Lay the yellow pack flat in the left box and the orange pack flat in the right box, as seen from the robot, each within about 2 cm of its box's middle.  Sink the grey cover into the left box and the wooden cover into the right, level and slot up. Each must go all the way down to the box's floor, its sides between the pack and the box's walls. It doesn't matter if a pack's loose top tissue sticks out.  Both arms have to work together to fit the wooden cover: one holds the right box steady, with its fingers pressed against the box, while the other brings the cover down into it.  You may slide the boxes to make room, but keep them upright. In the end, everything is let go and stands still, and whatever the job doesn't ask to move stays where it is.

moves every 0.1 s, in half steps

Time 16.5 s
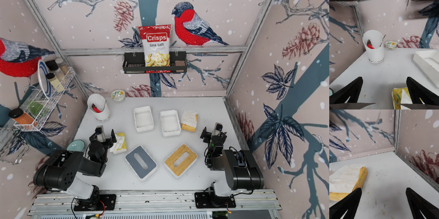C550 R575694375525523594596508473091 L408690370481512597598505518091

R495500504496500503500 L503502499496500498500
R493500508492500502500 L506502497492498498500
R482496520482498508500 L513504493481498494500
R471486532477496512500 L517502489473496492500
R464486540465496517500 L523510488459492487500
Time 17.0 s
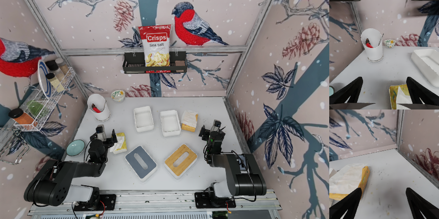C550 R572692379522530593596509475091 L411687369482518597598504517091

R459504537454496521500 L523528483447490484500
R458522531443496521500 L522548476435488485500
R455530523438496521500 L518560467430488486500
R454536521436496522500 L518560460430486486500
R454542518433494522500 L518554455432486487500
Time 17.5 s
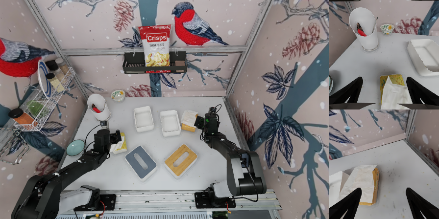C550 R564688390513555582596514475091 L418690368484549586598500519091

R454542513433494522500 L518544455434486487500
R450536511435494523500 L518540455436486488500
R450530507440494522500 L520540456439488487500
R455526503445496520500 L520536456443490487500
R464524494450496516500 L518530460451492489500
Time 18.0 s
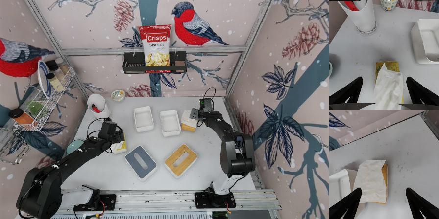C550 R556690398502579561595518474091 L423693364484575564597500524091

R475522486464498512500 L511522467465494492500
R479520484468498508500 L511518472472494493500
R480516487473498508500 L511512476474494493500
R479510500476498507500 L512506482477494492500
R478506502477498508500 L512504486479496493500
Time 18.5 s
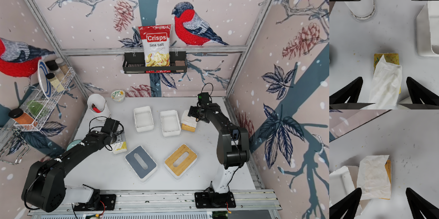C550 R553691399497588548594519472091 L425696360486585551596500527091

R482506499480498507500 L510504485482496495500
R481508497480498507500 L510506485482496495500
R481508497480498507500 L512506486482496495500
R486508497484498505500 L510502490487496495500
R489508494487498502500 L507500492490498497500
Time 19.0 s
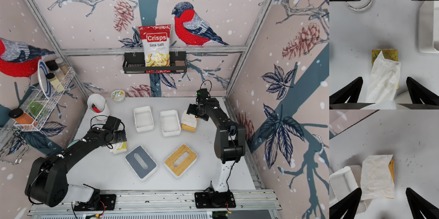C550 R551691401494591541594520471091 L426697359488589544596500528091

R492508489490498501500 L504500493492498498500
R493508492493500501500 L503498495
R493506496
R494504499
R494504499
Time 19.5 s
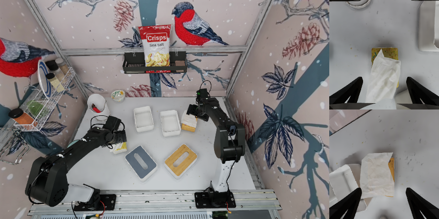C550 R551691400493592540594519471091 L426697358488590542596500527091

R494504499
R496504500
R496504500
R496504498
R496504498
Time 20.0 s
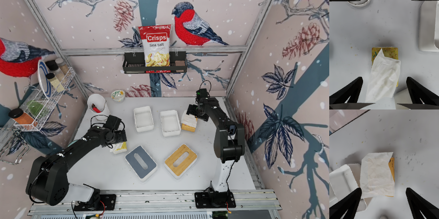C550 R550691400493592539594519471091 L426697358488590541596500529091

R496502498
hold
hold
hold
hold
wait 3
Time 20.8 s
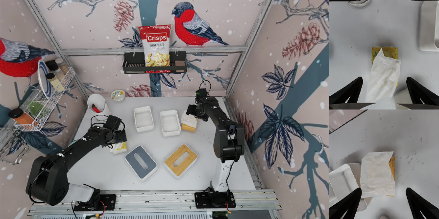C550 R550692399493592538594519471091 L426697358488591541596500529091

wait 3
R500506504 L499506506
R498512508 L497510510
R495524513500498500500 L497520519
R492530518 L495526525
R491532520 L495532522504500500500
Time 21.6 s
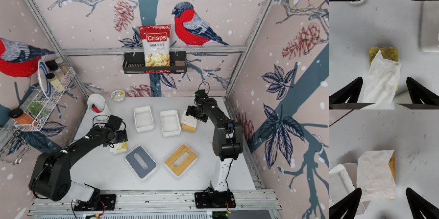C550 R549696400493593535594518471091 L427700360488591540596500529091

R491530520506498501500 L492532518
R493528517506498501500 L492532510
R495532509 L492536502
R496540503 L491538500
R496546500 L492538498
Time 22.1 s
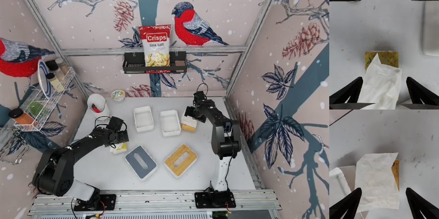C550 R548700402493592537594519472091 L427704362488590542596499529091

R493542501 L492536498
R492540502 L492536498
R489530503 L490530497
R486524504 L491528495
R485518503500500496500 L491520495
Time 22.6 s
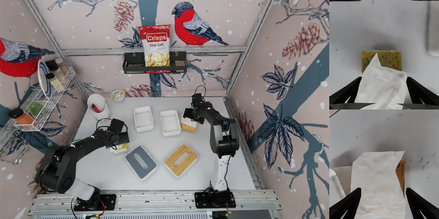C550 R546705403492592537594519472091 L427709362488590542596499529091

R485516503 L491514495
R486514504498502487500 L489514494
R492508507498502483500 L489514494
R494504506496502477500 L490514492
R498506504496502475500 L490514492
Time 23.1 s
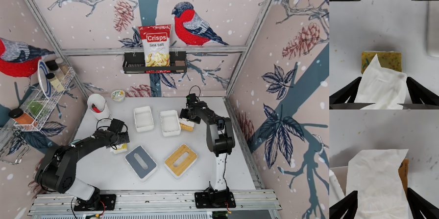C550 R541707404498593536596512474091 L427709363488590542596499529091

R502508501494504474500 L490514492
R505508498492504473500 L490514492
R507508495493504476500 L490514492
R510510494494504478500 L489512491
R512510491494504485500 L490512492
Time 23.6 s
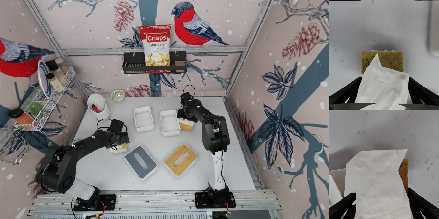C550 R540707405509594534596501473091 L427710362488590542596499529091

R514510492495504488500 L494506494
R514508492496504491500 L496504498
R514508492495502493500 L496504498
R514508492497502494500 L496504498
R511508492497502494500 L496504495
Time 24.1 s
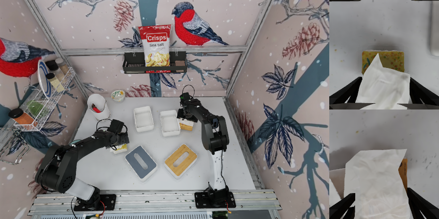C550 R540707405510594533596499473091 L427710362488590542596499529091

R511508492497502494500 L496504495
R513508493497502494500 L496504495
R511508492497502494500 L496504495
R513508493497502494500 L496504495
R512508495497502494500 L496502498
R512508495497502494500
R512508495497502494500
R512508495498502495500
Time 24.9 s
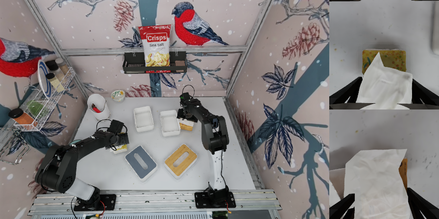C550 R540707405511594533596499472091 L426710361488590541596500528091

R512506495498502495500
R510506494498502495500
R510506494498502495500
R510506494498502495500
R510506494498502495500
R510506494498502495500
R510506494
R510506494
R508508493
R506508494
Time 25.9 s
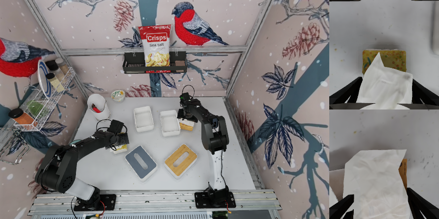C550 R541707405513594533596497472091 L426710361488590541596500528091

R504506493
R503504495
R503504495
R503504495
R500504496
R500504496497500501495 L500498500500498500495
R500504496497500501495 L500498500500498500495
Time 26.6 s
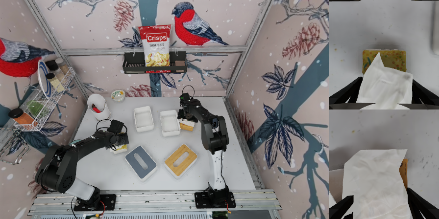C550 R541708405514594533596496472088 L426710361488590541596500528088

R500504496497500501492 L500498500500498500492
R500504496497500501492 L500498500500500500492
R499502497497498501492 L500498500500500500492
R499502497497498501495 L500498500500500500492
R499502497499498502495 L500498500500498500492
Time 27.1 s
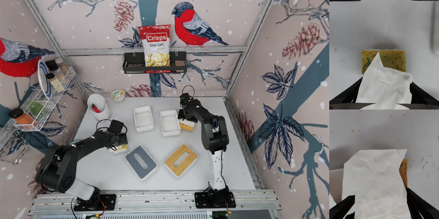C550 R541708404514594533596496472086 L426710361488590541596500528075

R499502497499498502506 L500498500500498500492
R499502497 L500498500500500500492
L500498500500500500492
L500498500500500500495
L500498500500500500506
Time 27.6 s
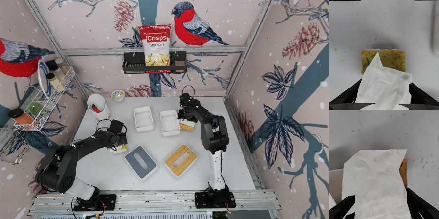C550 R541708404514594533596496472086 L426710361488590541596500528073

R499494497 L500488500
R497484496 L500478500
R497458496 L502452501
R497434496 L503424504
R495402497 L518400517
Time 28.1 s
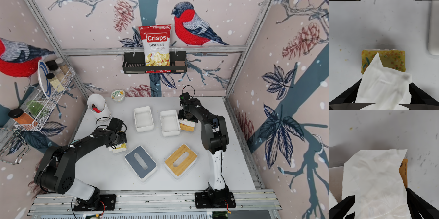C550 R542706403515594529596494472086 L426705362488590541596500528073

R491376504 L532390525
R479380500507494504500 L548412529
R471398486507490504500 L556438526496500500500
R463420473504486502500 L557468525490500501500
R447428464505478503500 L556484526487498502500
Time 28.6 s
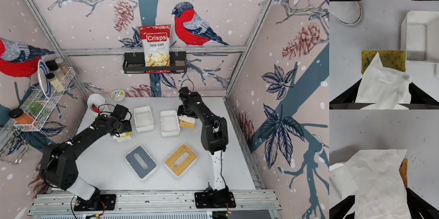C550 R539695401515595527597492475086 L437688372491589544597497526073

R433422463511474504500 L560482533492498502500
R426420464517472507500 L563478539495498502500
R444430474516480509500 L543486526
R444442474514478508500 L545492527
R440450472514476508500 L548498529494496503500
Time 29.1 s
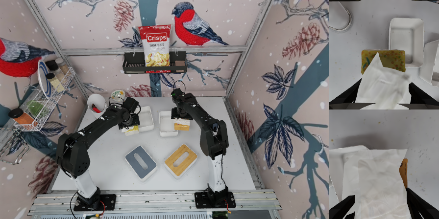C550 R528690392511595528599492489086 L448685380491590543597497525073

R434452466514474508500 L560498540
R437446477516478509500 L548500529497498501500
R443442487517480511500 L538506519
R454444493517484511500 L528506515
R458448493517486511500 L532504520498498504500
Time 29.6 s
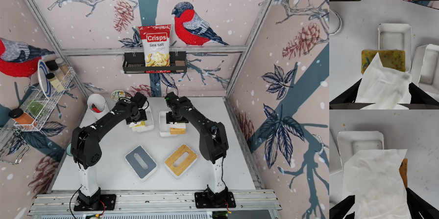C550 R520690386507596529600492501086 L458684388492590542597497525073

R459450491515486510500 L530508516
R462450495517486511500 L526508510
R466450500517488511500 L520506509
R470450500515490510500 L516506509
R471448502517492511500 L515506506
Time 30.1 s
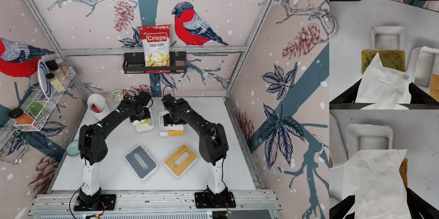C550 R516690383505596529599492507086 L462685391492590542597497524073

R470448501517492511500 L515508506497498501500
R470448500517492511500 L517508507
R473448503515492510500 L514508503
R478450506515494510500 L512508500
R484450509515496510500 L509508496
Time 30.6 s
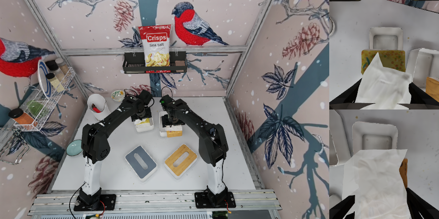C550 R513689381504595530599492510086 L464685392492590542597497524073

R485450510515496510500 L507506495
R485450510515496510500 L506506497
R485450510515496510500 L506506497
R485450510515496510500 L504506497
R485450510515496510500 L504506497
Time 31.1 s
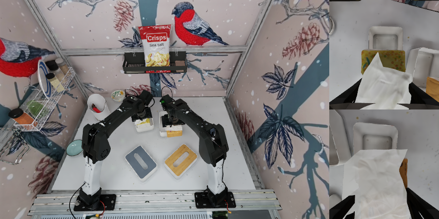C550 R513688381504595531599493511086 L464685392492590542597497524073

R485454510513498509500 L504504500
R486466508511498509500 L504504500
R489482508506500506500 L505504498
R491492509 L504506497
R493494508 L504504497
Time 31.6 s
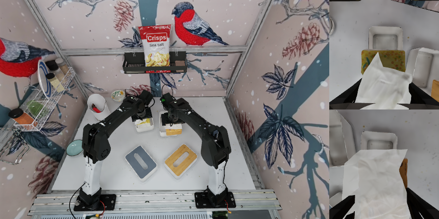C550 R512684381500594535599496511086 L464685392492590542597497524073

R493494508 L504504497
R493494508 L504504497
R493494508 L504506497
R493494508 L504504497
R494494506 L504504497
R495498504 L504504497
R498502504 L504504497
L504504497
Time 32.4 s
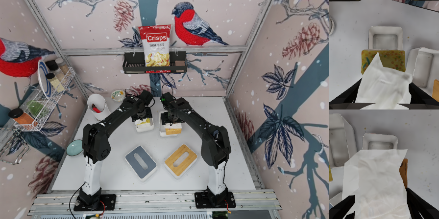C550 R512683382499593535599496511086 L464685392492591542597497525073

L503504499
hold
hold
hold
hold
L497502510
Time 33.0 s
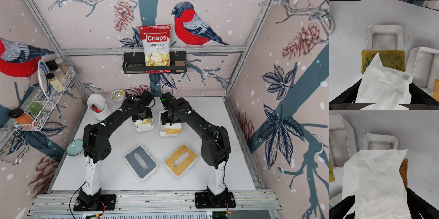C550 R512683382499593536599497511086 L465686392492591541597498525073

L496506520
L491514545
L489520562500502500500
L480528573501502498500
L477532570
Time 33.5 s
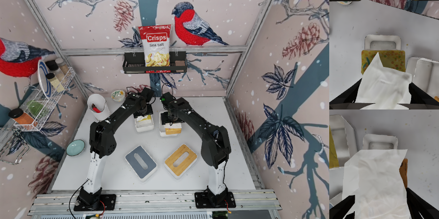C550 R512683382499593536599497511086 L464689402491590543596497527073

L485538549
L497540530497506496500
L503546511497506496500
L507548508500506496500
L504556505499506497500
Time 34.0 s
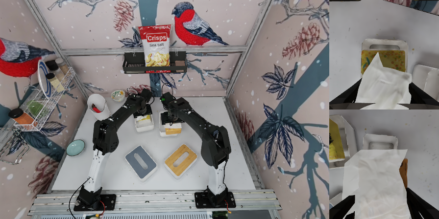C550 R512683382499593536599497511086 L462698407490591541596498527073

L506552506500506496500
L508540511503506495500
L508536511504506493500
L507534508503506495500
L506538506503504495500
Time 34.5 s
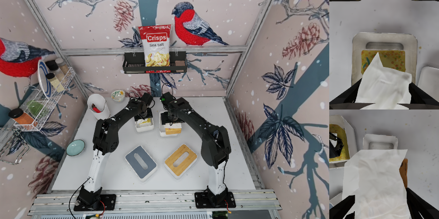C550 R512683382499593536599497511086 L462705407490591541596498526073

L503530506503504495500
L503528506502504496500
L503518506502504496500
L504512505502504496500
L504514502499504497514
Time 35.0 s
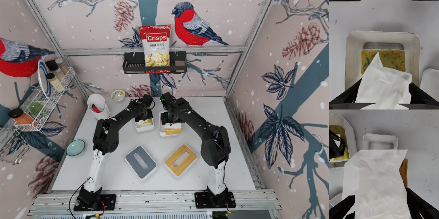C550 R512683382499593536599497511086 L463708408491590543596497526075

L501516498499504497514
L501514498499504497510
L501514498
L501512498
L501510498
L501510498
L501510498
L501502498
L501494498
L501470498
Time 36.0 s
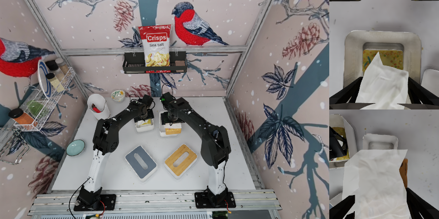C550 R512683382499593536599497511086 L463708408491590543596497526087

L501448498
L500422491
L499412481496502498500
L495426447494498499500
L493432421492492498500
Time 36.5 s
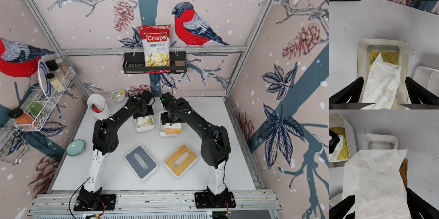C550 R512683382499593536599497511086 L462699406491590542596497527087

L492446427494492499500
L497452423497490496495
L497464418499486497495
L491474404498482499500
R496502507 L494468408504482497500
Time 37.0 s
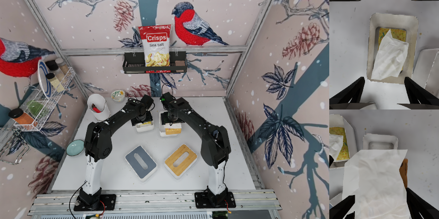C550 R511683382499593536599497511086 L462696389488593536595500532083

R495502513 L495464410506480497500
R494504519500502500500 L494464412507478495500
R498506512 L492468443507482495500
R495510522498506499500 L492472441506482497495
R492512535498508499500 L489476432504482497495
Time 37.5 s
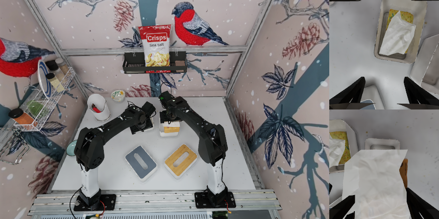C550 R509684387499593537599497510086 L463693375486592535592499540079

R488514546498510499500 L485480412503480499494
R498514529497508496500 L489476432503484499500
R506518522496508495500 L489476430503484499495
R509518521494510494500 L484480425501482498500
R505520532496510495500 L479486406499480502500
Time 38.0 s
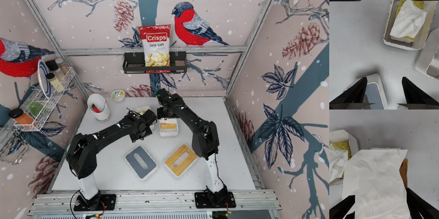C550 R505686395499593537600499507086 L463692361484593534588498547073

R508520523497508494500 L482482429500484500500
R515528506495506493500 L483480427500482500500
R520530497495506493500 L477484421499480502500
R518534501497504494500 L474488403498478504500
R518534501497504494500 L476486423498484504500
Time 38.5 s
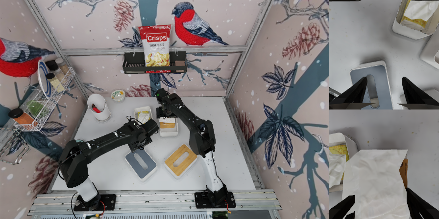C550 R504690397499593536600499505086 L464691346483593532584497553073

R518540501498504495500 L475486425498482504495
R516544500498504495500 L474488419498480504495
R516548500498504495500 L470490406497480505494
R515530502 L473490421497484505500
R513526505 L469488432497482505495
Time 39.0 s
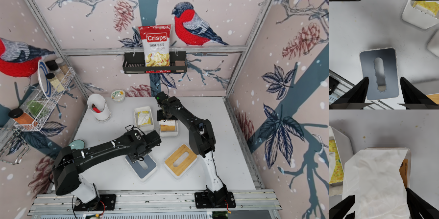C550 R504696397500594535600498504086 L465690333482593531581496559065

R513526505 L468490439497482505500
R515530502 L467492436495484504500
R516530500 L469492440495488504500
R516524500 L471492454495488504500
R516526500 L470494459494490506500
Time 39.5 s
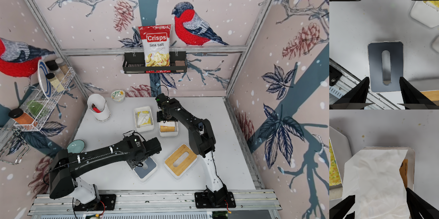C550 R504699397500594535600498504086 L464689325480593530576496564063

R516526500 L471496461494492506500
R517530498500502496500 L472496459494492506500
R517526498500502496500 L472494464494494506500
R516526500500502496500 L471494470494494506500
R515522502 L470494476493496505500
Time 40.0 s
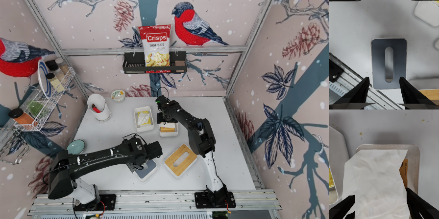C550 R504703397500594535600499504086 L465689322479593529575496566063

R515520502 L470496479493496505500
R517520498498502495500 L472496480493498505500
R517518498498502495500 L472496480493498505500
R517516498498502495500 L472496480494498506500
R518516496498502495500 L472496480494498506500
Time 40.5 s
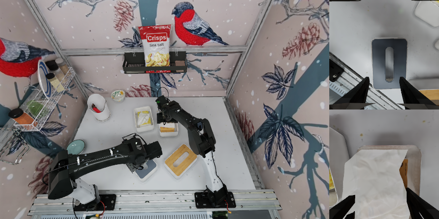C550 R504703397499593536600499504086 L464689322479593529574496567063

R518518496497502494500 L472496480494498506500
R519518495497502494500 L472496480494498506500
R519516495497502494500 L471496482494498506500
R519516495497502494514 L476494485495498504500
R519516495497502494500 L482496488494500503500
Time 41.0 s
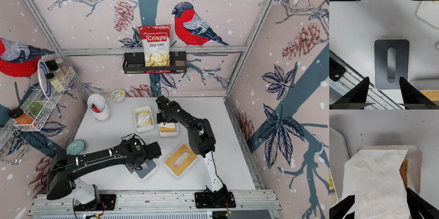C550 R504703397499593536600499504088 L463689321478593529574497567063

R519516495497502494500 L483498489494500503500
R519516495497502494500 L484498487
R517516494497502494500 L484498487
R512510495498502495500 L484496487
R506506497 L483496489
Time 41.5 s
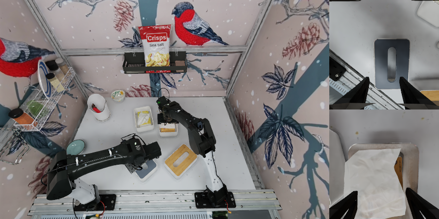C550 R505705397501593536600498503090 L463689321478593528574497567063

R504504497 L483496489
R504504497 L483496489
R504504497 L483496489
R502504496 L483498489
R502504496 L487498491
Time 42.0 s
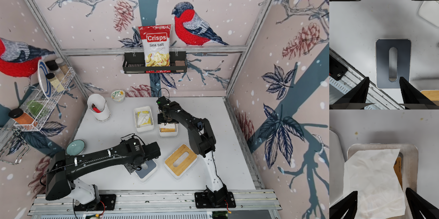C550 R506705397502593536600497503090 L462688320478594527574498567063

R502504496 L490500492
R502504496 L494500494
R502504496 L495500497
R502504496 L495500497
R502504496 L495500497
R502504496 L496500495
R502504496 L496500495
R502504496 L495500497
R502504496 L495500497
R502502496 L496500498
R500502496 L497500496
L495500497
L495500497
L496500498
L496500498
L497500496
L497500496
L496500498
L495500497
L495500497
L496500498
L496500498
L497500496
L497500496
R501490498 L494508499
R500482500 L490514501
R502458501 L485530506
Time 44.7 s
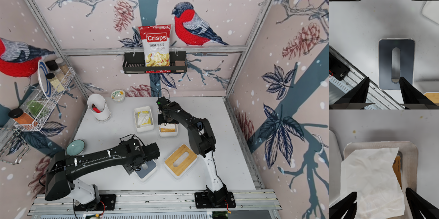C550 R506705397503594535600496502090 L460690319475593526574501568063

R500436500 L487540511
R502414496 L491544516
R502402492504504502500 L499544518503502495500
R517412466503512504500 L507538516504502493500
R526416444504520505500 L511534513504504493500
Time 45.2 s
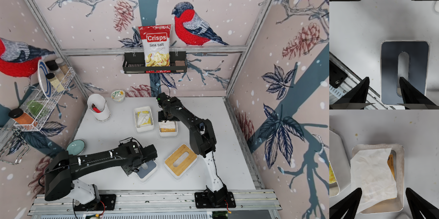C550 R509696394506594532600494499090 L457698320474593525573502568063

R524432449506518506500 L512522511504502493500
R523444442506522506495 L510520510503502495500
R522462439508524507495 L509520509
R530476425506528506495 L505524507
R515472451510522508500 L505520507
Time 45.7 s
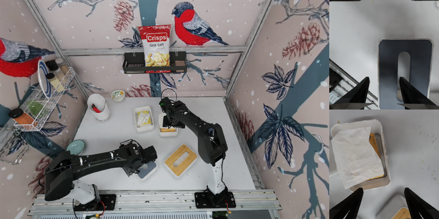C550 R517692379512595528599492486084 L458701320476594526574500568062

R512462461513524509494 L505520507
R514464458516526509495 L505522507
R526472437512530507500 L503526506
R516470454511524509500 L503522506
R517468457513524509495 L503520506
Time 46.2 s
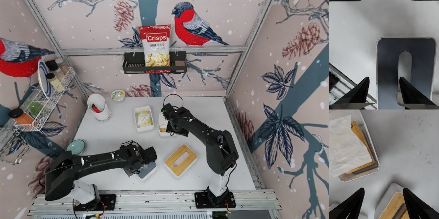C550 R522690368516595529595493471078 L458703321478594527574498568062

R524474449511528509495 L503520506
R531480431509530505500 L502520505
R518476451509524505500 L500518504
R521476450509524505500 L500516504
R527482442506526506500 L500514504
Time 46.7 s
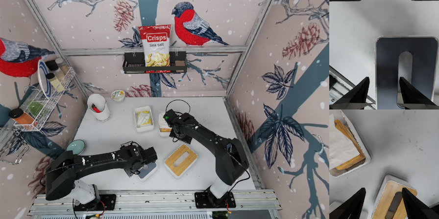C550 R527689357519594528590495457075 L458704321478594527574498568062

R537486425504530505500 L500512504
R525480446507524504500 L500512504
R526480444507526504495 L500512504
R531486439505528503495 L500512504
R537490429504530502494 L500512504
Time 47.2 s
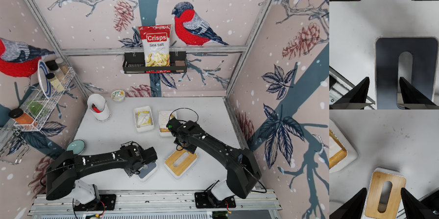C550 R533689344522594526582496443069 L458705321478594527574498568062

R529486443504524502500 L500510504
R527484451504522502494 L501506503
R524488456504520502500
R524490456502518501500
R521490461503516499500
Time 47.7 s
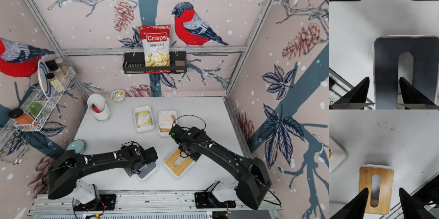C550 R538688334524594524575498434063 L458706321477594526574499567062

R517490468503512499500
R514492474503510499500
R515490476503508499500
R514490478503508499500
R514490478503508499500
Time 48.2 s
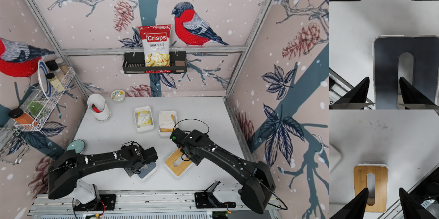C550 R540688330525594523571498429063 L458706321477594526574499567062

R514490478501508498500
R511492483
R509492489
R507492492
R506492494
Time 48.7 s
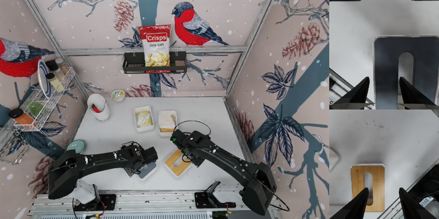C550 R541688328526594522568498427063 L458706321477594526574499567062

R505492496
R505492496
R505492496
R505492496
R505492496
R505492496
R504494497
R501496498
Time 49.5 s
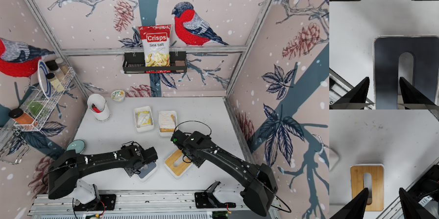C550 R542687328526594522568498427063 L458706321477594526574499567062

hold
hold
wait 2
L500500500500500500462
L500500500500500500462
L498500499500500500479
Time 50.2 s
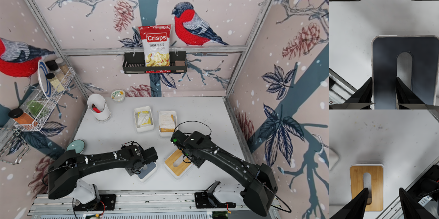C550 R542687328527594522568497427063 L458706321477594526574499567045

L498500499500500500480
L500500500500500500480
L498500499500500500480
L498490499
L498480499
L498452499
L500424500
L500400504
L495390504503502499490
L487408499
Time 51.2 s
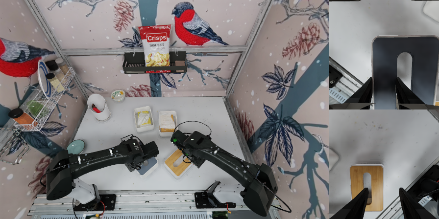C550 R542687328527594522568497427063 L461693323479594527574497567045

R493500501 L482420515503506504490
R486500497 L480426537503512504490
R486500497 L482440536504510502490
R481504494 L489454553509516500490
R474508490 L492468564511522501490
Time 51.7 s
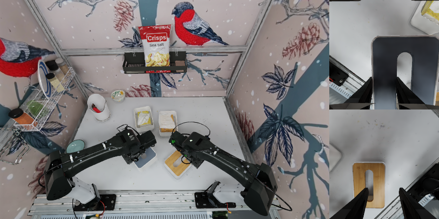C550 R539686327525594524569499428063 L458684329479594528577498564045

R467512489 L495470579512524500490
R466512488 L504468596516526495490
R468512487 L513472601519530495490
R467510486 L515476604519530495490
R478510490 L518478579516524495490
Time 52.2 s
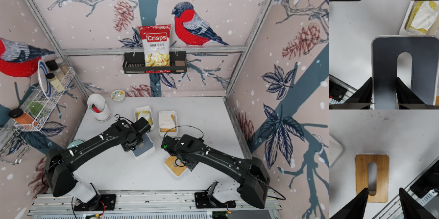C550 R532687324525594524570499429063 L456682345483593534584496555045

R484508491 L521476582517524494490
R490508492 L521472587517526494490
R486508492 L518470604518528492490
R490510492 L521474582516522491490
R496510495 L525474580517524489490
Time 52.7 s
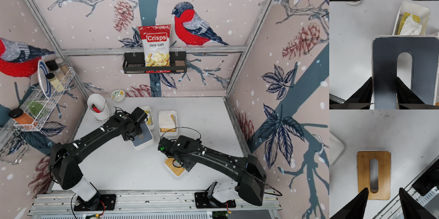C550 R529687324525594524569500428063 L455681359487591540589494544045

R500508496 L529472584517526489490
R500508496 L529470596518526487490
R500508496 L526470585518522487490
R500508496 L526470574517520486490
R500508496 L529470564516520488490
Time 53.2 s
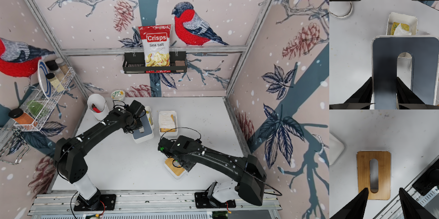C550 R529687324526594524569500427063 L455680371493590544594491534045

R500508496 L529468564516518488490
R500506496 L526470560516516488490
R500504496 L527472551516514488490
R499502497 L525472546516512488490
L526470544516510488490
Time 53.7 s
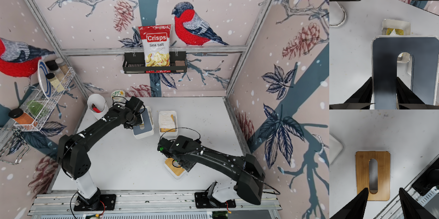C550 R529688324527593523568498427063 L455680378496589546596490527045

L526468544516510488490
L523468545516508488490
L521470544516508488490
L523470538514506487490
L524470531513506489490
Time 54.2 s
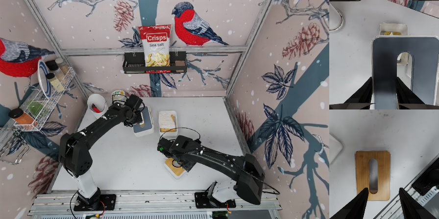C550 R529688323527594523568498427063 L456680381498588547596489525045

L524470527513504489490
L523470524513504489490
L521472523513504489490
L521472523513504489490
L521472523513502489490
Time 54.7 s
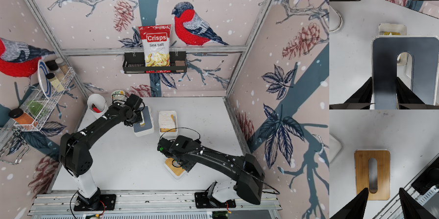C550 R529688323527594522568498427063 L456680382499588547596489524045

L521472523513502489490
L521472523513502489490
L521472523513502489490
L521472523513502489490
L521472523513502489490
L518474521512502491490
L515482515508502493490
L508490507505500496490
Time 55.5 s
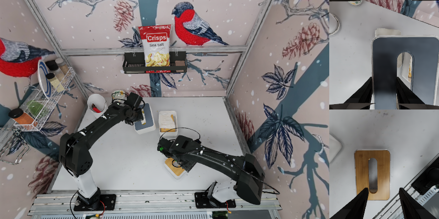C550 R529688323527594522568498427063 L458677384503586551596484522045

L505494503
L504494502
L504494502
L504494502
L504496502
L504496502
L504496502
L504496502
L502496501
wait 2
R502506501 L501498510
R505512503 L498498520
R510528508 L493498546
R513544509 L485502565
R515554510 L481506576
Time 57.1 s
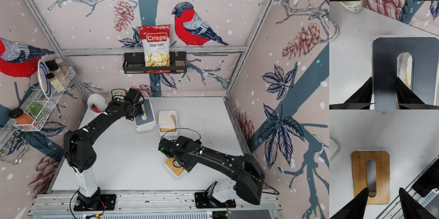C550 R531692324528594521568496426063 L458675393504584553595481523045

R508552511 L480510573495502504490
R500546512504496505500 L481512567494504506490
R497542510504496505500 L482512566493504505490
R498540508 L482520545492504507490
R498538508 L485528528490504506490
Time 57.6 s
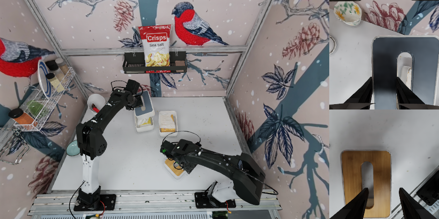C550 R531699324527594522568497427063 L455675410503584555595481524045

R499540506 L489540503490504506490
R500540504 L495542493491504504490
R500534504 L497544489494504503490
R500526504 L496548491495502502490
R500518504 L498540492
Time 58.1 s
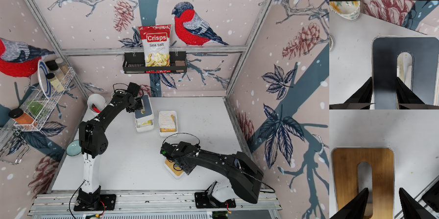C550 R531704325526594522568498427063 L454684409502587550596485523045

R504514502 L498526495
R506512501 L497518494
R507512499 L496510491
R507512499 L495500488
R507512499 L493488487508502498490
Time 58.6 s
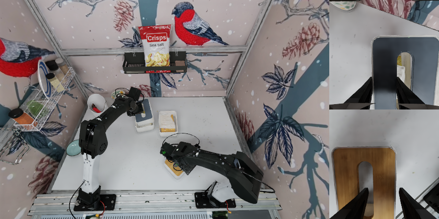C550 R530704325525594523569499427063 L453692408502587549596485524045

R507510499 L491488484505502498490
R507510499 L491494479
R507510499 L488496475
R507510499 L487496470
R507510499 L484498466
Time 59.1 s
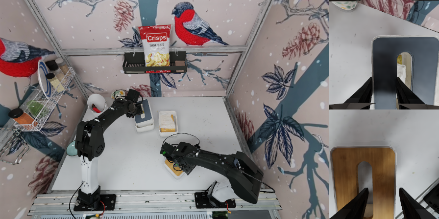C550 R531705325526594522569499427063 L453692406503586551596483523045

R506508501 L484498464
R504504502 L484498464496502503490
L484498466
L488496473495502504490
L490492476494500506490
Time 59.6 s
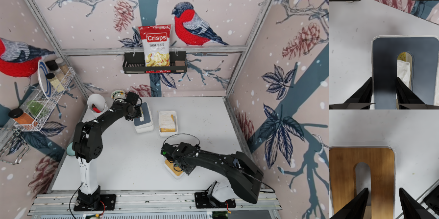C550 R531706325526594522569498428063 L451695403502587549596484523045

L492492482491500509490
L492496482487500511490
L494502485486500513490
L492520486482500515490
L492538482479500518490
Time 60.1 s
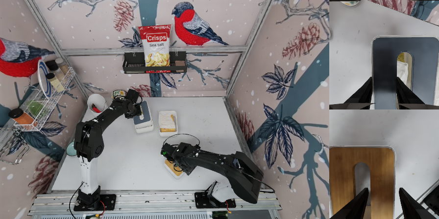C550 R531706325526594522569498428063 L451692403500589546596487524045

L493542480479500518490
L493542480480500516490
L492548477480500516490
L492556477479500513490
L491562475479500513490
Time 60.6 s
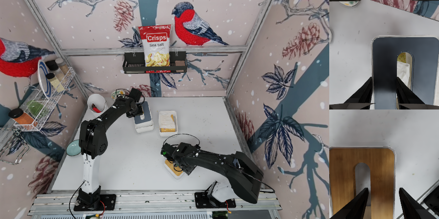C550 R531706325526594523569498428063 L452693405496589545597492524045

L489564474477500512490
L489568471475500512490
L490572469474500511490
L490576465473500512490
L492578461471502511490
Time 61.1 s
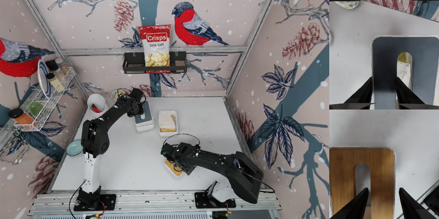C550 R531706325526594523569498428063 L452694407494589546597494524045

L491580458471502511490
L489578457472502510490
L490578456470502509490
L490576456470500509490
L490576456470502509490
L490576456470502509490
L488576455470502509490
L488576455470502509490
L488576455470502509490
L490576456470502509490
L488576455470502509490
L490574456472502510490
L490570456473502508490
L492562457477502508490
L495554456480500507490
L495544456484500507490
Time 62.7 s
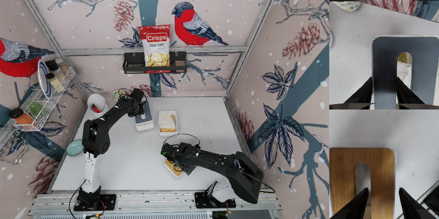C550 R531706325526594523569499428063 L453694408492588547597495524045

L495534456487500507490
L494522458490500506490
L493512459493500505490
L495504463495500504490
L496494466497500505490
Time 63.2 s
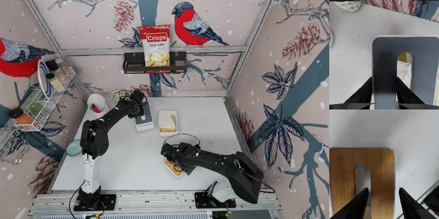C550 R531706325526594523569499428063 L453695406492587549597496524045

L496484470500500504490
L496472475504498505490
L496468477507498504490
L498464483508498502490
L496466486508498502490
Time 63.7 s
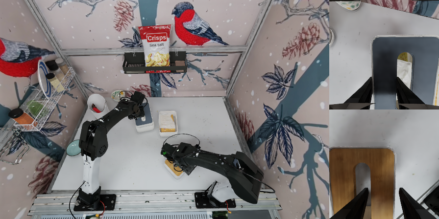C550 R531706325526594523569499428063 L453694404491587549597497523045

L495470488506498501490
L494474490505498503490
L494476490505498503490
L494474490505498503490
L494474490505498503490
L494474490505498503490
L494476490505498503490
L494474490505498503490
L494478490
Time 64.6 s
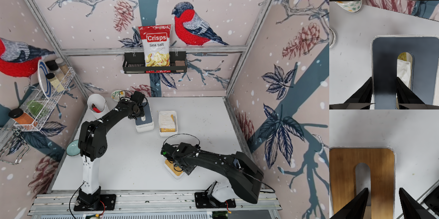C550 R531706325526594523569499428063 L453693404491586550597497523045

L493482492
L493486492
L495486493
L495486493
L495486493
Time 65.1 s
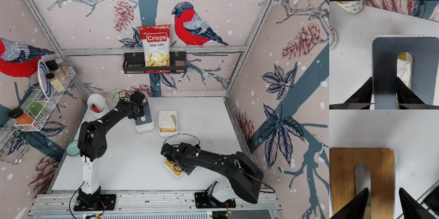C550 R531706325526594523569499428063 L453692403491586550597497523045

L497486494
L496490495
L497496496
L496502498
L499506497
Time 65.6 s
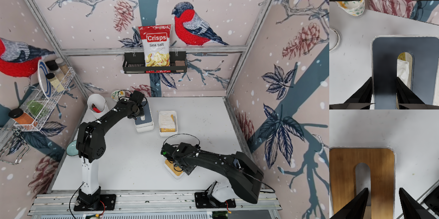C550 R531706325526594523569499428063 L453690403490585552597497523045

L499506497
L499506497
L499506497
L499506497
L499506497
L499506497
L499508497496500500490
L498508495494500499490
L499510490492500498490
L500514488489500499490
L501516487486500497490
L501518487484500496490
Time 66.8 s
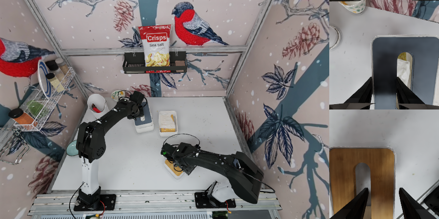C550 R531706325526594523569499428063 L452691401490586550597497525045

L503520490484502496490
L506522494484502496490
L506528497483502498490
L505536498481502497490
L503544499479502497490
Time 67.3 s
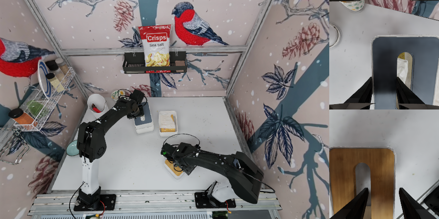C550 R531706325526594523569499428063 L453689401491588547597497524045

L501548498478502499490
L501548498478502499490
L502548496478502499490
L500550496479502497490
L499554497480502498490
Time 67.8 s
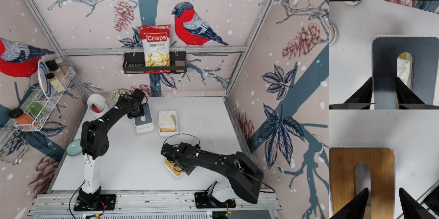C550 R531706325526594523569499428063 L453692401491590542597499524045

L499558497480502498490
L502560501482502499490
L502558501482502499490
L502552501485502498490
L501548503487502499490
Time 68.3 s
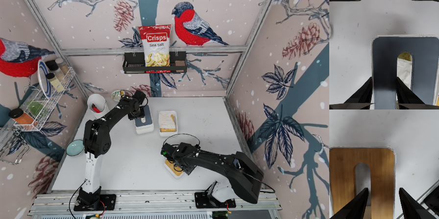C550 R531706325526594523569499428063 L453697401490592538597500524045

L501546503487502499490
L501546503488502498490
L501546503488502498490
L501542503488502498490
L501542503489502499490
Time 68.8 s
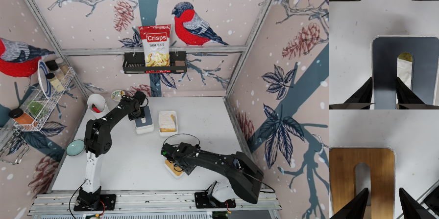C550 R531706325526594523569499428063 L453699402490593537597500524045

L501540503489502499490
L499536502489502499490
L499534502489502499490
L501534503489502499490
L501534503489502499490
L499534502489502499490
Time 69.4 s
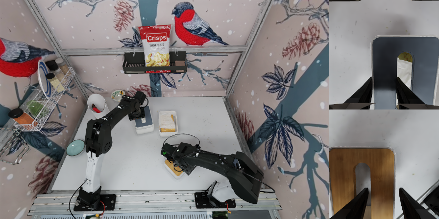C550 R531706325526594523569499428063 L453699402490593536597501524045

L499534502489502499490
L500534500489502499490
L500534500491502500490
L500534500491502500490
L499534502491502500490
L500534500489502499490
L499534502489502499490
L500534500491502500490
L500534500491502500490
L499534502491502500490
L499534502491502500490
L500534500489502499490
L500534500489502499490
L500534500491502500490
L499534502491502500490
L500534500491502500490
L500534500489502499490
L500534500489502499490
R500500500500500500462 L495534504491502500490
R500500500500500500462 L493534508491502500490
R499490502500500500480 L484534516491502500490
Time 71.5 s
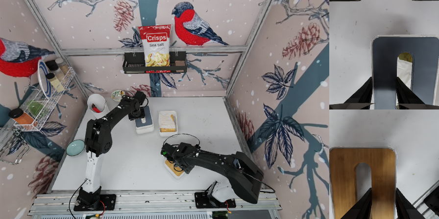C550 R531706325526594523569499428044 L453699402490593536597501525045

R500480500500500500482 L476534523491502500490
R500452500500500500482 L470534529491502500490
R497426501499500502482 L468534528491502500490
R494404506 L478534520489504499490
R497398505 L484534512489504499490
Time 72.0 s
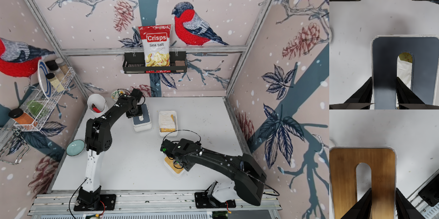C550 R530695326524594524569501427044 L448699407490593537597500526045

R505418498497498496490 L493534505488504500490
R507428508497490494490 L496534503488504500490
R506432522497482489490 L496534503491504500490
R499440552500472488490 L497536501491504500505
R491452575503460486490 L497536501491504500500
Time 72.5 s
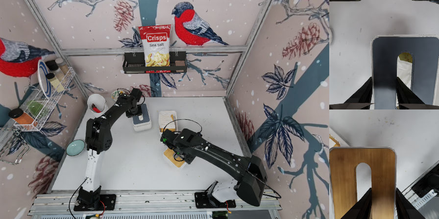C550 R530682331524594525574500432044 L448699407490593536597500526045

R490472588503452481490 L497536501491504500514
R486478595506448481490 L497536501491504500509
R482480579507458488490 L497536501491504500505
R479478584510456490490 L497536501491504500500
R475476591510454490490 L497534501491504500500
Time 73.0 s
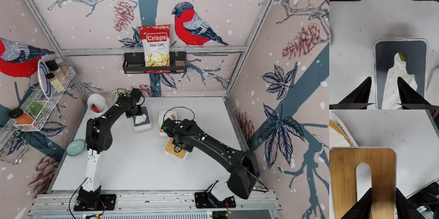C550 R530679343526592530588491453044 L448701407490593535597501525054

R478478581509462491490 L498530499491502500500
R473476590512460491490 L502506501
R472476596512456491490 L504482502
R474478584513464493490 L503478499
R472476592513460493490 L501464494500502500500
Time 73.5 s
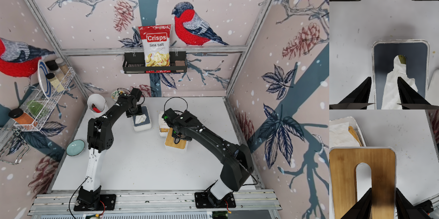C550 R528677356524590537595486473044 L448701409491593535597500524054

R472474596513456493490 L498454487
R471476585514464496490 L500454488
R471476587514464496490 L501436489503502499500
R467476585512462495490 L503432481504504497500
R467476580513466498490 L513438468509510496500
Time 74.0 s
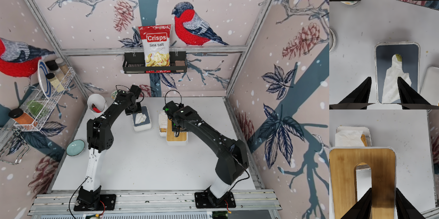C550 R527675368521588543598480494044 L448695408491593535597500523054

R469480572512472502490 L525434463520518493500
R473484549510480503490 L540440456533526491505
R471486536510488508490 L557448463546532487506
R471488532509492509490 L570462472553536483507
R473488528509496509490 L573470483555538483500
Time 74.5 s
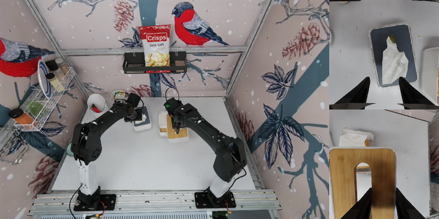C550 R527674372520587546597477502044 L452694395500589546600496508061

R473488528509496509490 L574468490559538480506
R473488528509498512490 L574462490562538479505
R474488527509498512490 L575456489562540479506
R474488527509498512490 L579450489563540477500
R474488527508498511490 L577448488563540477506
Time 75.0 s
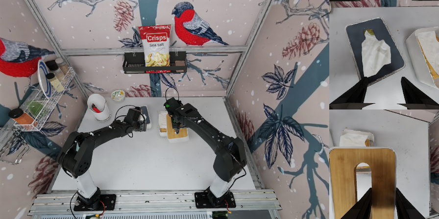C550 R527674372519587546597477503044 L462700387519575564598490483070

R474488527508498511490 L578450483561540477500
R474488527509498509490 L577450481561540477506
R477490526509498509490 L578452475558540477500
R477490526509498509490 L578458466558542477506
R477492526509498509490 L577456465558542477500
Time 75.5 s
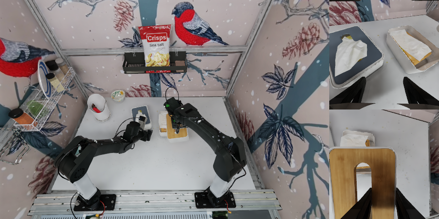C550 R526674372519587546597477503044 L472702379540554574590490458079

R477490526509498509490 L576452466559542476506
R477492526509498509490 L576456466558542477500
R477492526509498509490 L568470467555538480505
R477492526509498509490 L562476466549534481500
R477492526509498509490 L550480480542526482500
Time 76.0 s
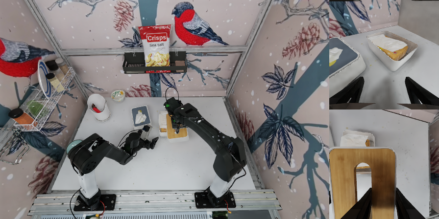C550 R526674372519587546597477503044 L482706373559534573579497438085

R477490526508498511490 L543482489535520483500
R478490522509500509490 L538480505527514485500
R483492518507500508490 L537482511520510488500
R489492512503500506490 L542474523516508488500
R488494509504500505490 L546472528515506490500
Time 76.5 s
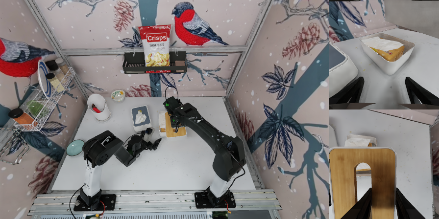C550 R525674374517586548598479503044 L487709375563526573576500435085

R490494510504500505490 L545480527512506491500
R491494509 L539488520508506493500
R491494509 L532492516506504494500
R491496509 L528492511505504496500
R491496509 L526492510505504496500
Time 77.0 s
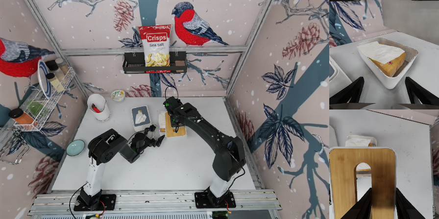C550 R525674374517586548598479503044 L492708380565522573575500434085

R491496509 L525496509
R491496509 L521500507
R492496507 L520500504
R492496507 L519502503
R493496505 L515500502
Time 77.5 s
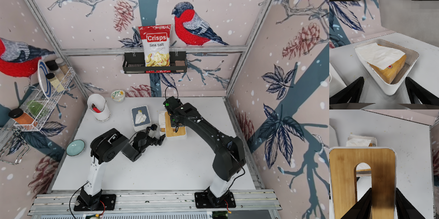C550 R524673374516586549598480503044 L495708382565520573575500433085

R493496505 L513500498
R493496505 L511500497
R493496505 L511500497
R493496505 L511498497
R494496506 L511498497
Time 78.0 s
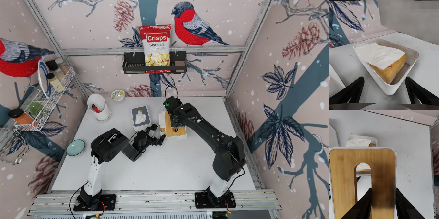C550 R524673375516586549598480503044 L495709382565521573575500433085

R495498504 L511498497
R496498503 L511498497
R496500503 L511498497
L511498497
L509498496
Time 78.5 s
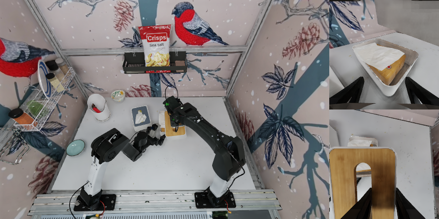C550 R524673375516586549598480503044 L496709382566520573574500433085

L506498497
hold
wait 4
R497500510
R494500519
R488500542
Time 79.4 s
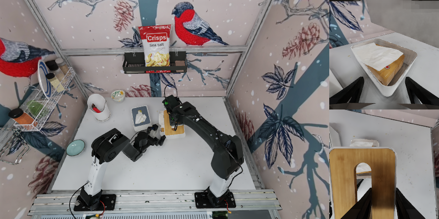C550 R522673377515585550598482503044 L496709382566520572574500433085

R486502559497500501490
R485504572 L503496499
R487506573 L503496499
R486508570495496497490 L503496499500500500495
R486508567493494496490 L502496501500500500495
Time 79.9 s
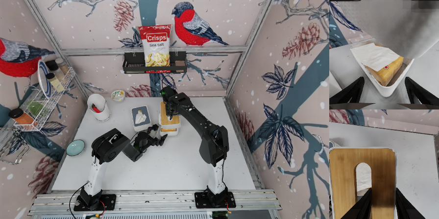C550 R517672395513585552599484501044 L497709382566520572574500432083

R490512556493494496490 L502496501500500500494
R493516546491496495490 L502496501
R501528519489496494490 L501496498
R504534505491496495490 L501496498
R509540489491496495490 L501498498
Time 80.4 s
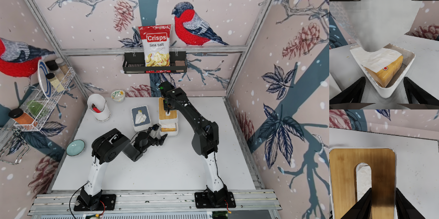C550 R514675404512585551599484503044 L497708382567520572573500432079

R509544489493498496490 L501496498
R508538490 L503496499500498500494
R506526494 L501496498500498500494
R503514495 L500496500500498500495
R500506491 L499496502
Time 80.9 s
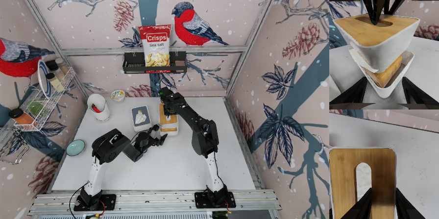C550 R514686402514587547598482504044 L498708381566520572573500432073

R498496487507498504490 L499496502
R497492485508498502490 L500496500
R496486482508500502490 L500496500
R495488479508500502490 L500496500
R492490477506500501490 L500496500500500500494
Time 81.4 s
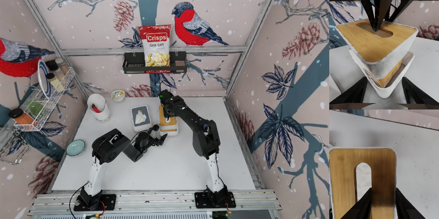C550 R514689401513587548598483504044 L498708381566520572574500432071

R495490477 L499496502500500500494
R494484478506500501490 L500496500500500500495
R493486476504498502490 L500496500
R488486473 L500496500
R484486471500496504490 L500496500
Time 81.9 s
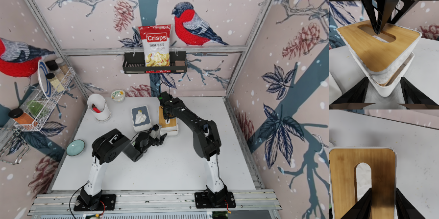C550 R513690400514586549598482504044 L497708381566520573574500433066

R482488467498496504490 L500496500500500500495
R478490465497496505490 L500496500
R475490463496496507490 L500496500500500500495
R472492459496494507490 L503496499500500500506
R470494456495494509490 L502496501500500500505
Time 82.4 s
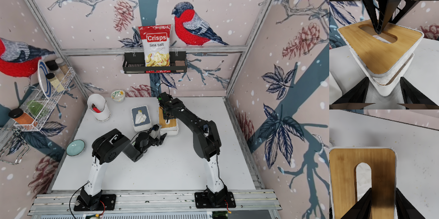C550 R513690399515586549598481503044 L497708381565520573574500433064

R466496454492492510490 L502496501
R466500458491492513490 L503496499
R464504457487490516490 L503496499
R465508456484490516490 L503496499
R465514456480490519490 L503496499
R465518456477490521490 L503496499
R465522456476490523490 L503496499
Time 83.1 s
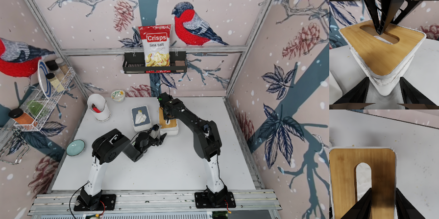C550 R514690398514586548598482503044 L497708381565520573574500433063

R465524456473490524490 L503496499
R463528455471488523490 L503496499
R462530454471488523490 L503496499
R462534454470488522490 L503496499
R460536453468488521490 L501496498
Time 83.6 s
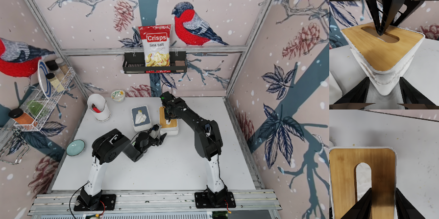C550 R514691399509589545599488503044 L497708381565520573574500433062

R460540453467488523490 L502496501
R461542451465488522490 L501496498
R459544450466486520490 L501496498
R459548450468486521490 L500496500
R459552450469486519490 L500496500
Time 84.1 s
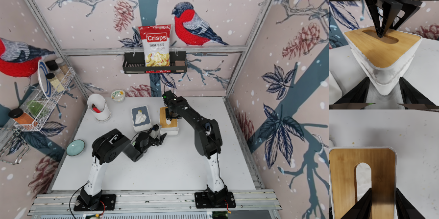C550 R515694399505591540600493504044 L497708381565520573574500433062

R459558450470488518490 L500496500
R461562451470488518490 L500496500
R461566451470488518490 L502496501
R462568449471488516490 L500496500
R462564449471488516490 L500496500
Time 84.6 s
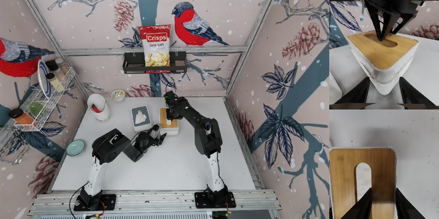C550 R515697400501593537600497505044 L497709381565520573574500433061

R462564449473488515490 L500496500
R462562449473488515490 L500494500
R462560449474488513490 L502494501
R462556449473488512490 L502494501
R462556449473488512490 L503494499
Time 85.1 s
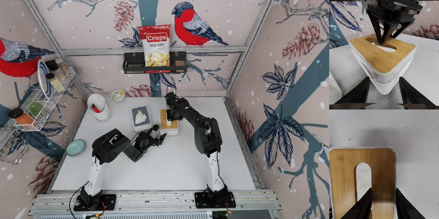C550 R515700400499594535600499505044 L497709381565520573574500433061

R462552449475488512490 L500494500
R462546449475488512490 L500494500
R463542447478488511490 L500494500
R463540447478488511490 L500494500
R463540447478488511490 L503494499
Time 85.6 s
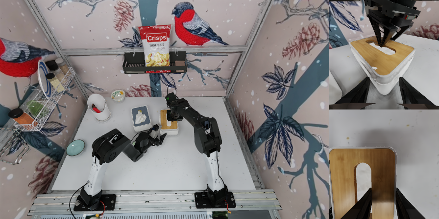C550 R515702400499594535600500505044 L497709381565520573574500433061

R463538447476490510490 L501494498
R463536447476490510490 L500494500
R463536447476488510490 L500494500
R463536447476490510490 L501494498
R463536447476488510490 L501494498
R463536447476488510490 L503494499
R463536447476490510490 L500494500
R463536447476490510490 L500494500
R463536447476488510490 L501494498
R463536447476488510490 L501494498
R463536447476490510490 L502494501
R463536447476490510490 L500494500
R463536447476488510490 L502494501
R463536447476488510490 L501494498
R463536447478490511490 L500494500
R463536447476488510490 L500494500
R463536447476488510490 L503494499
R463536447476490510490 L501494498
R463536447476488510490 L500494500
R463536447476490510490 L502494501
R468532455479490509490 L501494498
R472528459482492508490 L502494501
R480522473488494505490 L500494500500502500507
R488516484494496503490 L500494500
R493510492496498503490 L501494498
R496506498500500500490 L503494499
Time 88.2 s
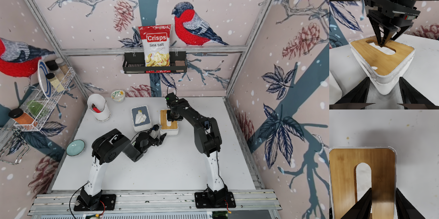C550 R515702400499594535600500505044 L497709381565521573574500433060

R496506498500500500514 L502494501
R496506498 L501494498
R496498495497498501510 L501494498
R498492492 L501494498
R499472490 L501494498501502498507
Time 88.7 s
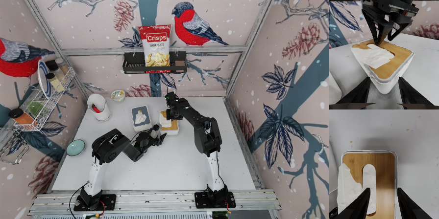C550 R515700402497593537600501505056 L497709381565521573574500433058

R502460485494498499500 L500494500
R504472480490498497485 L500494500
R506486476489498496485 L500494500
R507500474489498496477 L500494500
R507508474489498496484 L500494500
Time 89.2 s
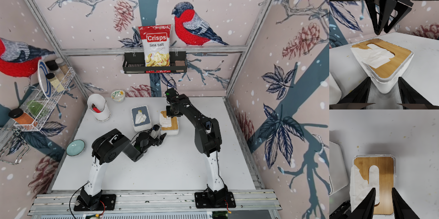C550 R514693403497592538600502505030 L498709381565521573574500433057

R506524476489498496486 L500494500
R505536478490500497494 L500494500
R505550478489498496495 L500494500501502498507
R505564475489498496500 L500494500
R505564471484498496500 L501494498
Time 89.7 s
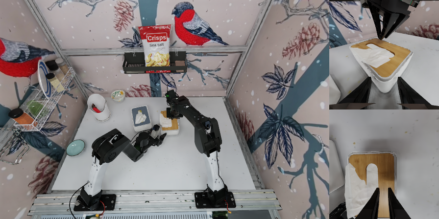C550 R515698401497593536600501505018 L498709381566521572574500432054

R506568464482498495500 L501494498
R504560463481498494500 L500494500
R505556462481498494500 L500494500
R504546468482498495500 L500494500
R504540468484498496500 L500494500
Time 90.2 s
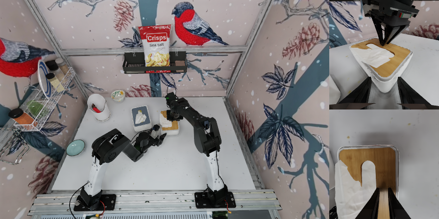C550 R515702400498594533600500505018 L498709381566521572574500432054

R504540468484498496500 L500494500
R504540468484498496500 L500494500
R504540468484498496500 L500494500
R503530470486498497500 L494492494501500498514
R504520472487498495500 L488488489
R504496477490498497500 L474484472
R502470483493498496500 L460480460
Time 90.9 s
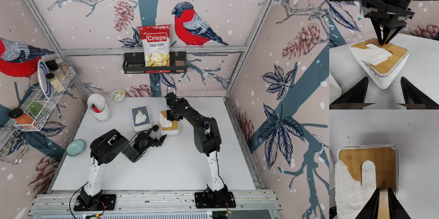C550 R515701400498595532600500505018 L496708378567522571573500431067

R502442488496500498500 L452478455503496499505
R501416498503500499500 L451472457504496497505
R515412490503500499512 L460474469505496496506
R530416475499500497512 L469480478505496496500
R534438468497500496507 L479486493504496497500
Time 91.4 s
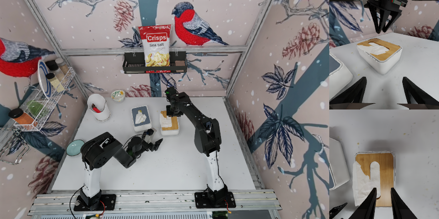C550 R515691400497594533600501506030 L490704370568522570572499431075

R541432463499500497521 L483494498
R543424467503500499521 L487494502
R546426466503500499511 L487498502
R544440465 L487498502
R538456464 L487500502
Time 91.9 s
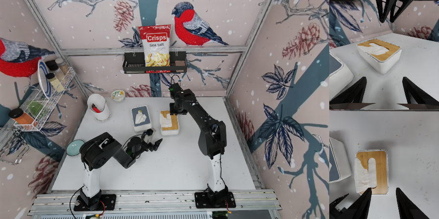C550 R520681397497594535600501504050 L490704370568521570572499431075

R532470467 L487500502
R528472470496496498509 L487500502
R527470472498496499509 L487500502
R527466472499496497505 L487500502
R527464472 L488498500
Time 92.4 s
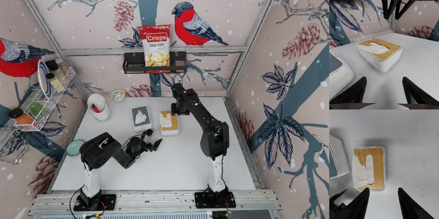C550 R523680395498594534600501505059 L489704370567522571572499431075

R524464472 L492496502
R523470474 L495496504
R522474478 L497496505
R518478480 L495496504
R517480482 L496498503
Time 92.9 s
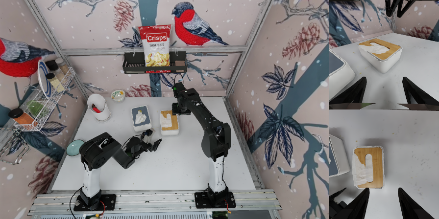C550 R524678394498594534600501505059 L489704370567521571573499431075

R517480482 L496498503
R517480482 L496498503
R515480481 L496498503
R517480482 L496498503
R516478484 L498498504
R516478484 L498498504
R516478484
R514478483
R514478483
R516478484
R516478484
R517478482
R516478484
R516478484
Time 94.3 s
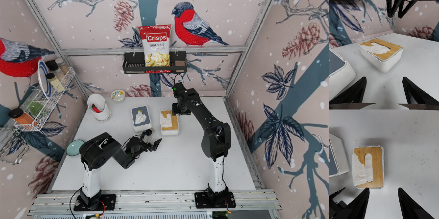C550 R524679394498594534600500505059 L488704370567521572573500432075

R514478483
R516478484
R516478484
R516478484
R514478483
R516478484
R513480484
R512484486
R509488487
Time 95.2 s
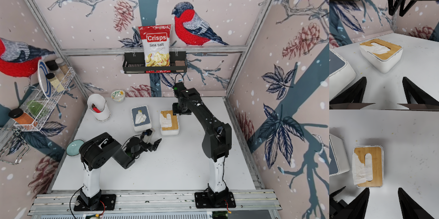C550 R524677393498594534600500506059 L488704370567521572573500432075

R509488487
R511488488
R509488487
R509486487
R511486488
R511486488
R509486489
R509486489
R509486489
R509486489
R509486489
R509486489
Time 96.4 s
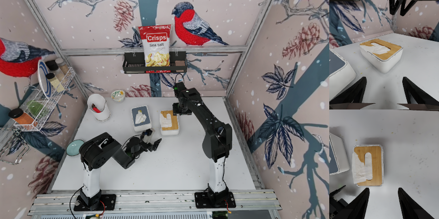C550 R525677392498594534600500506059 L488704370567521572573500432075

done
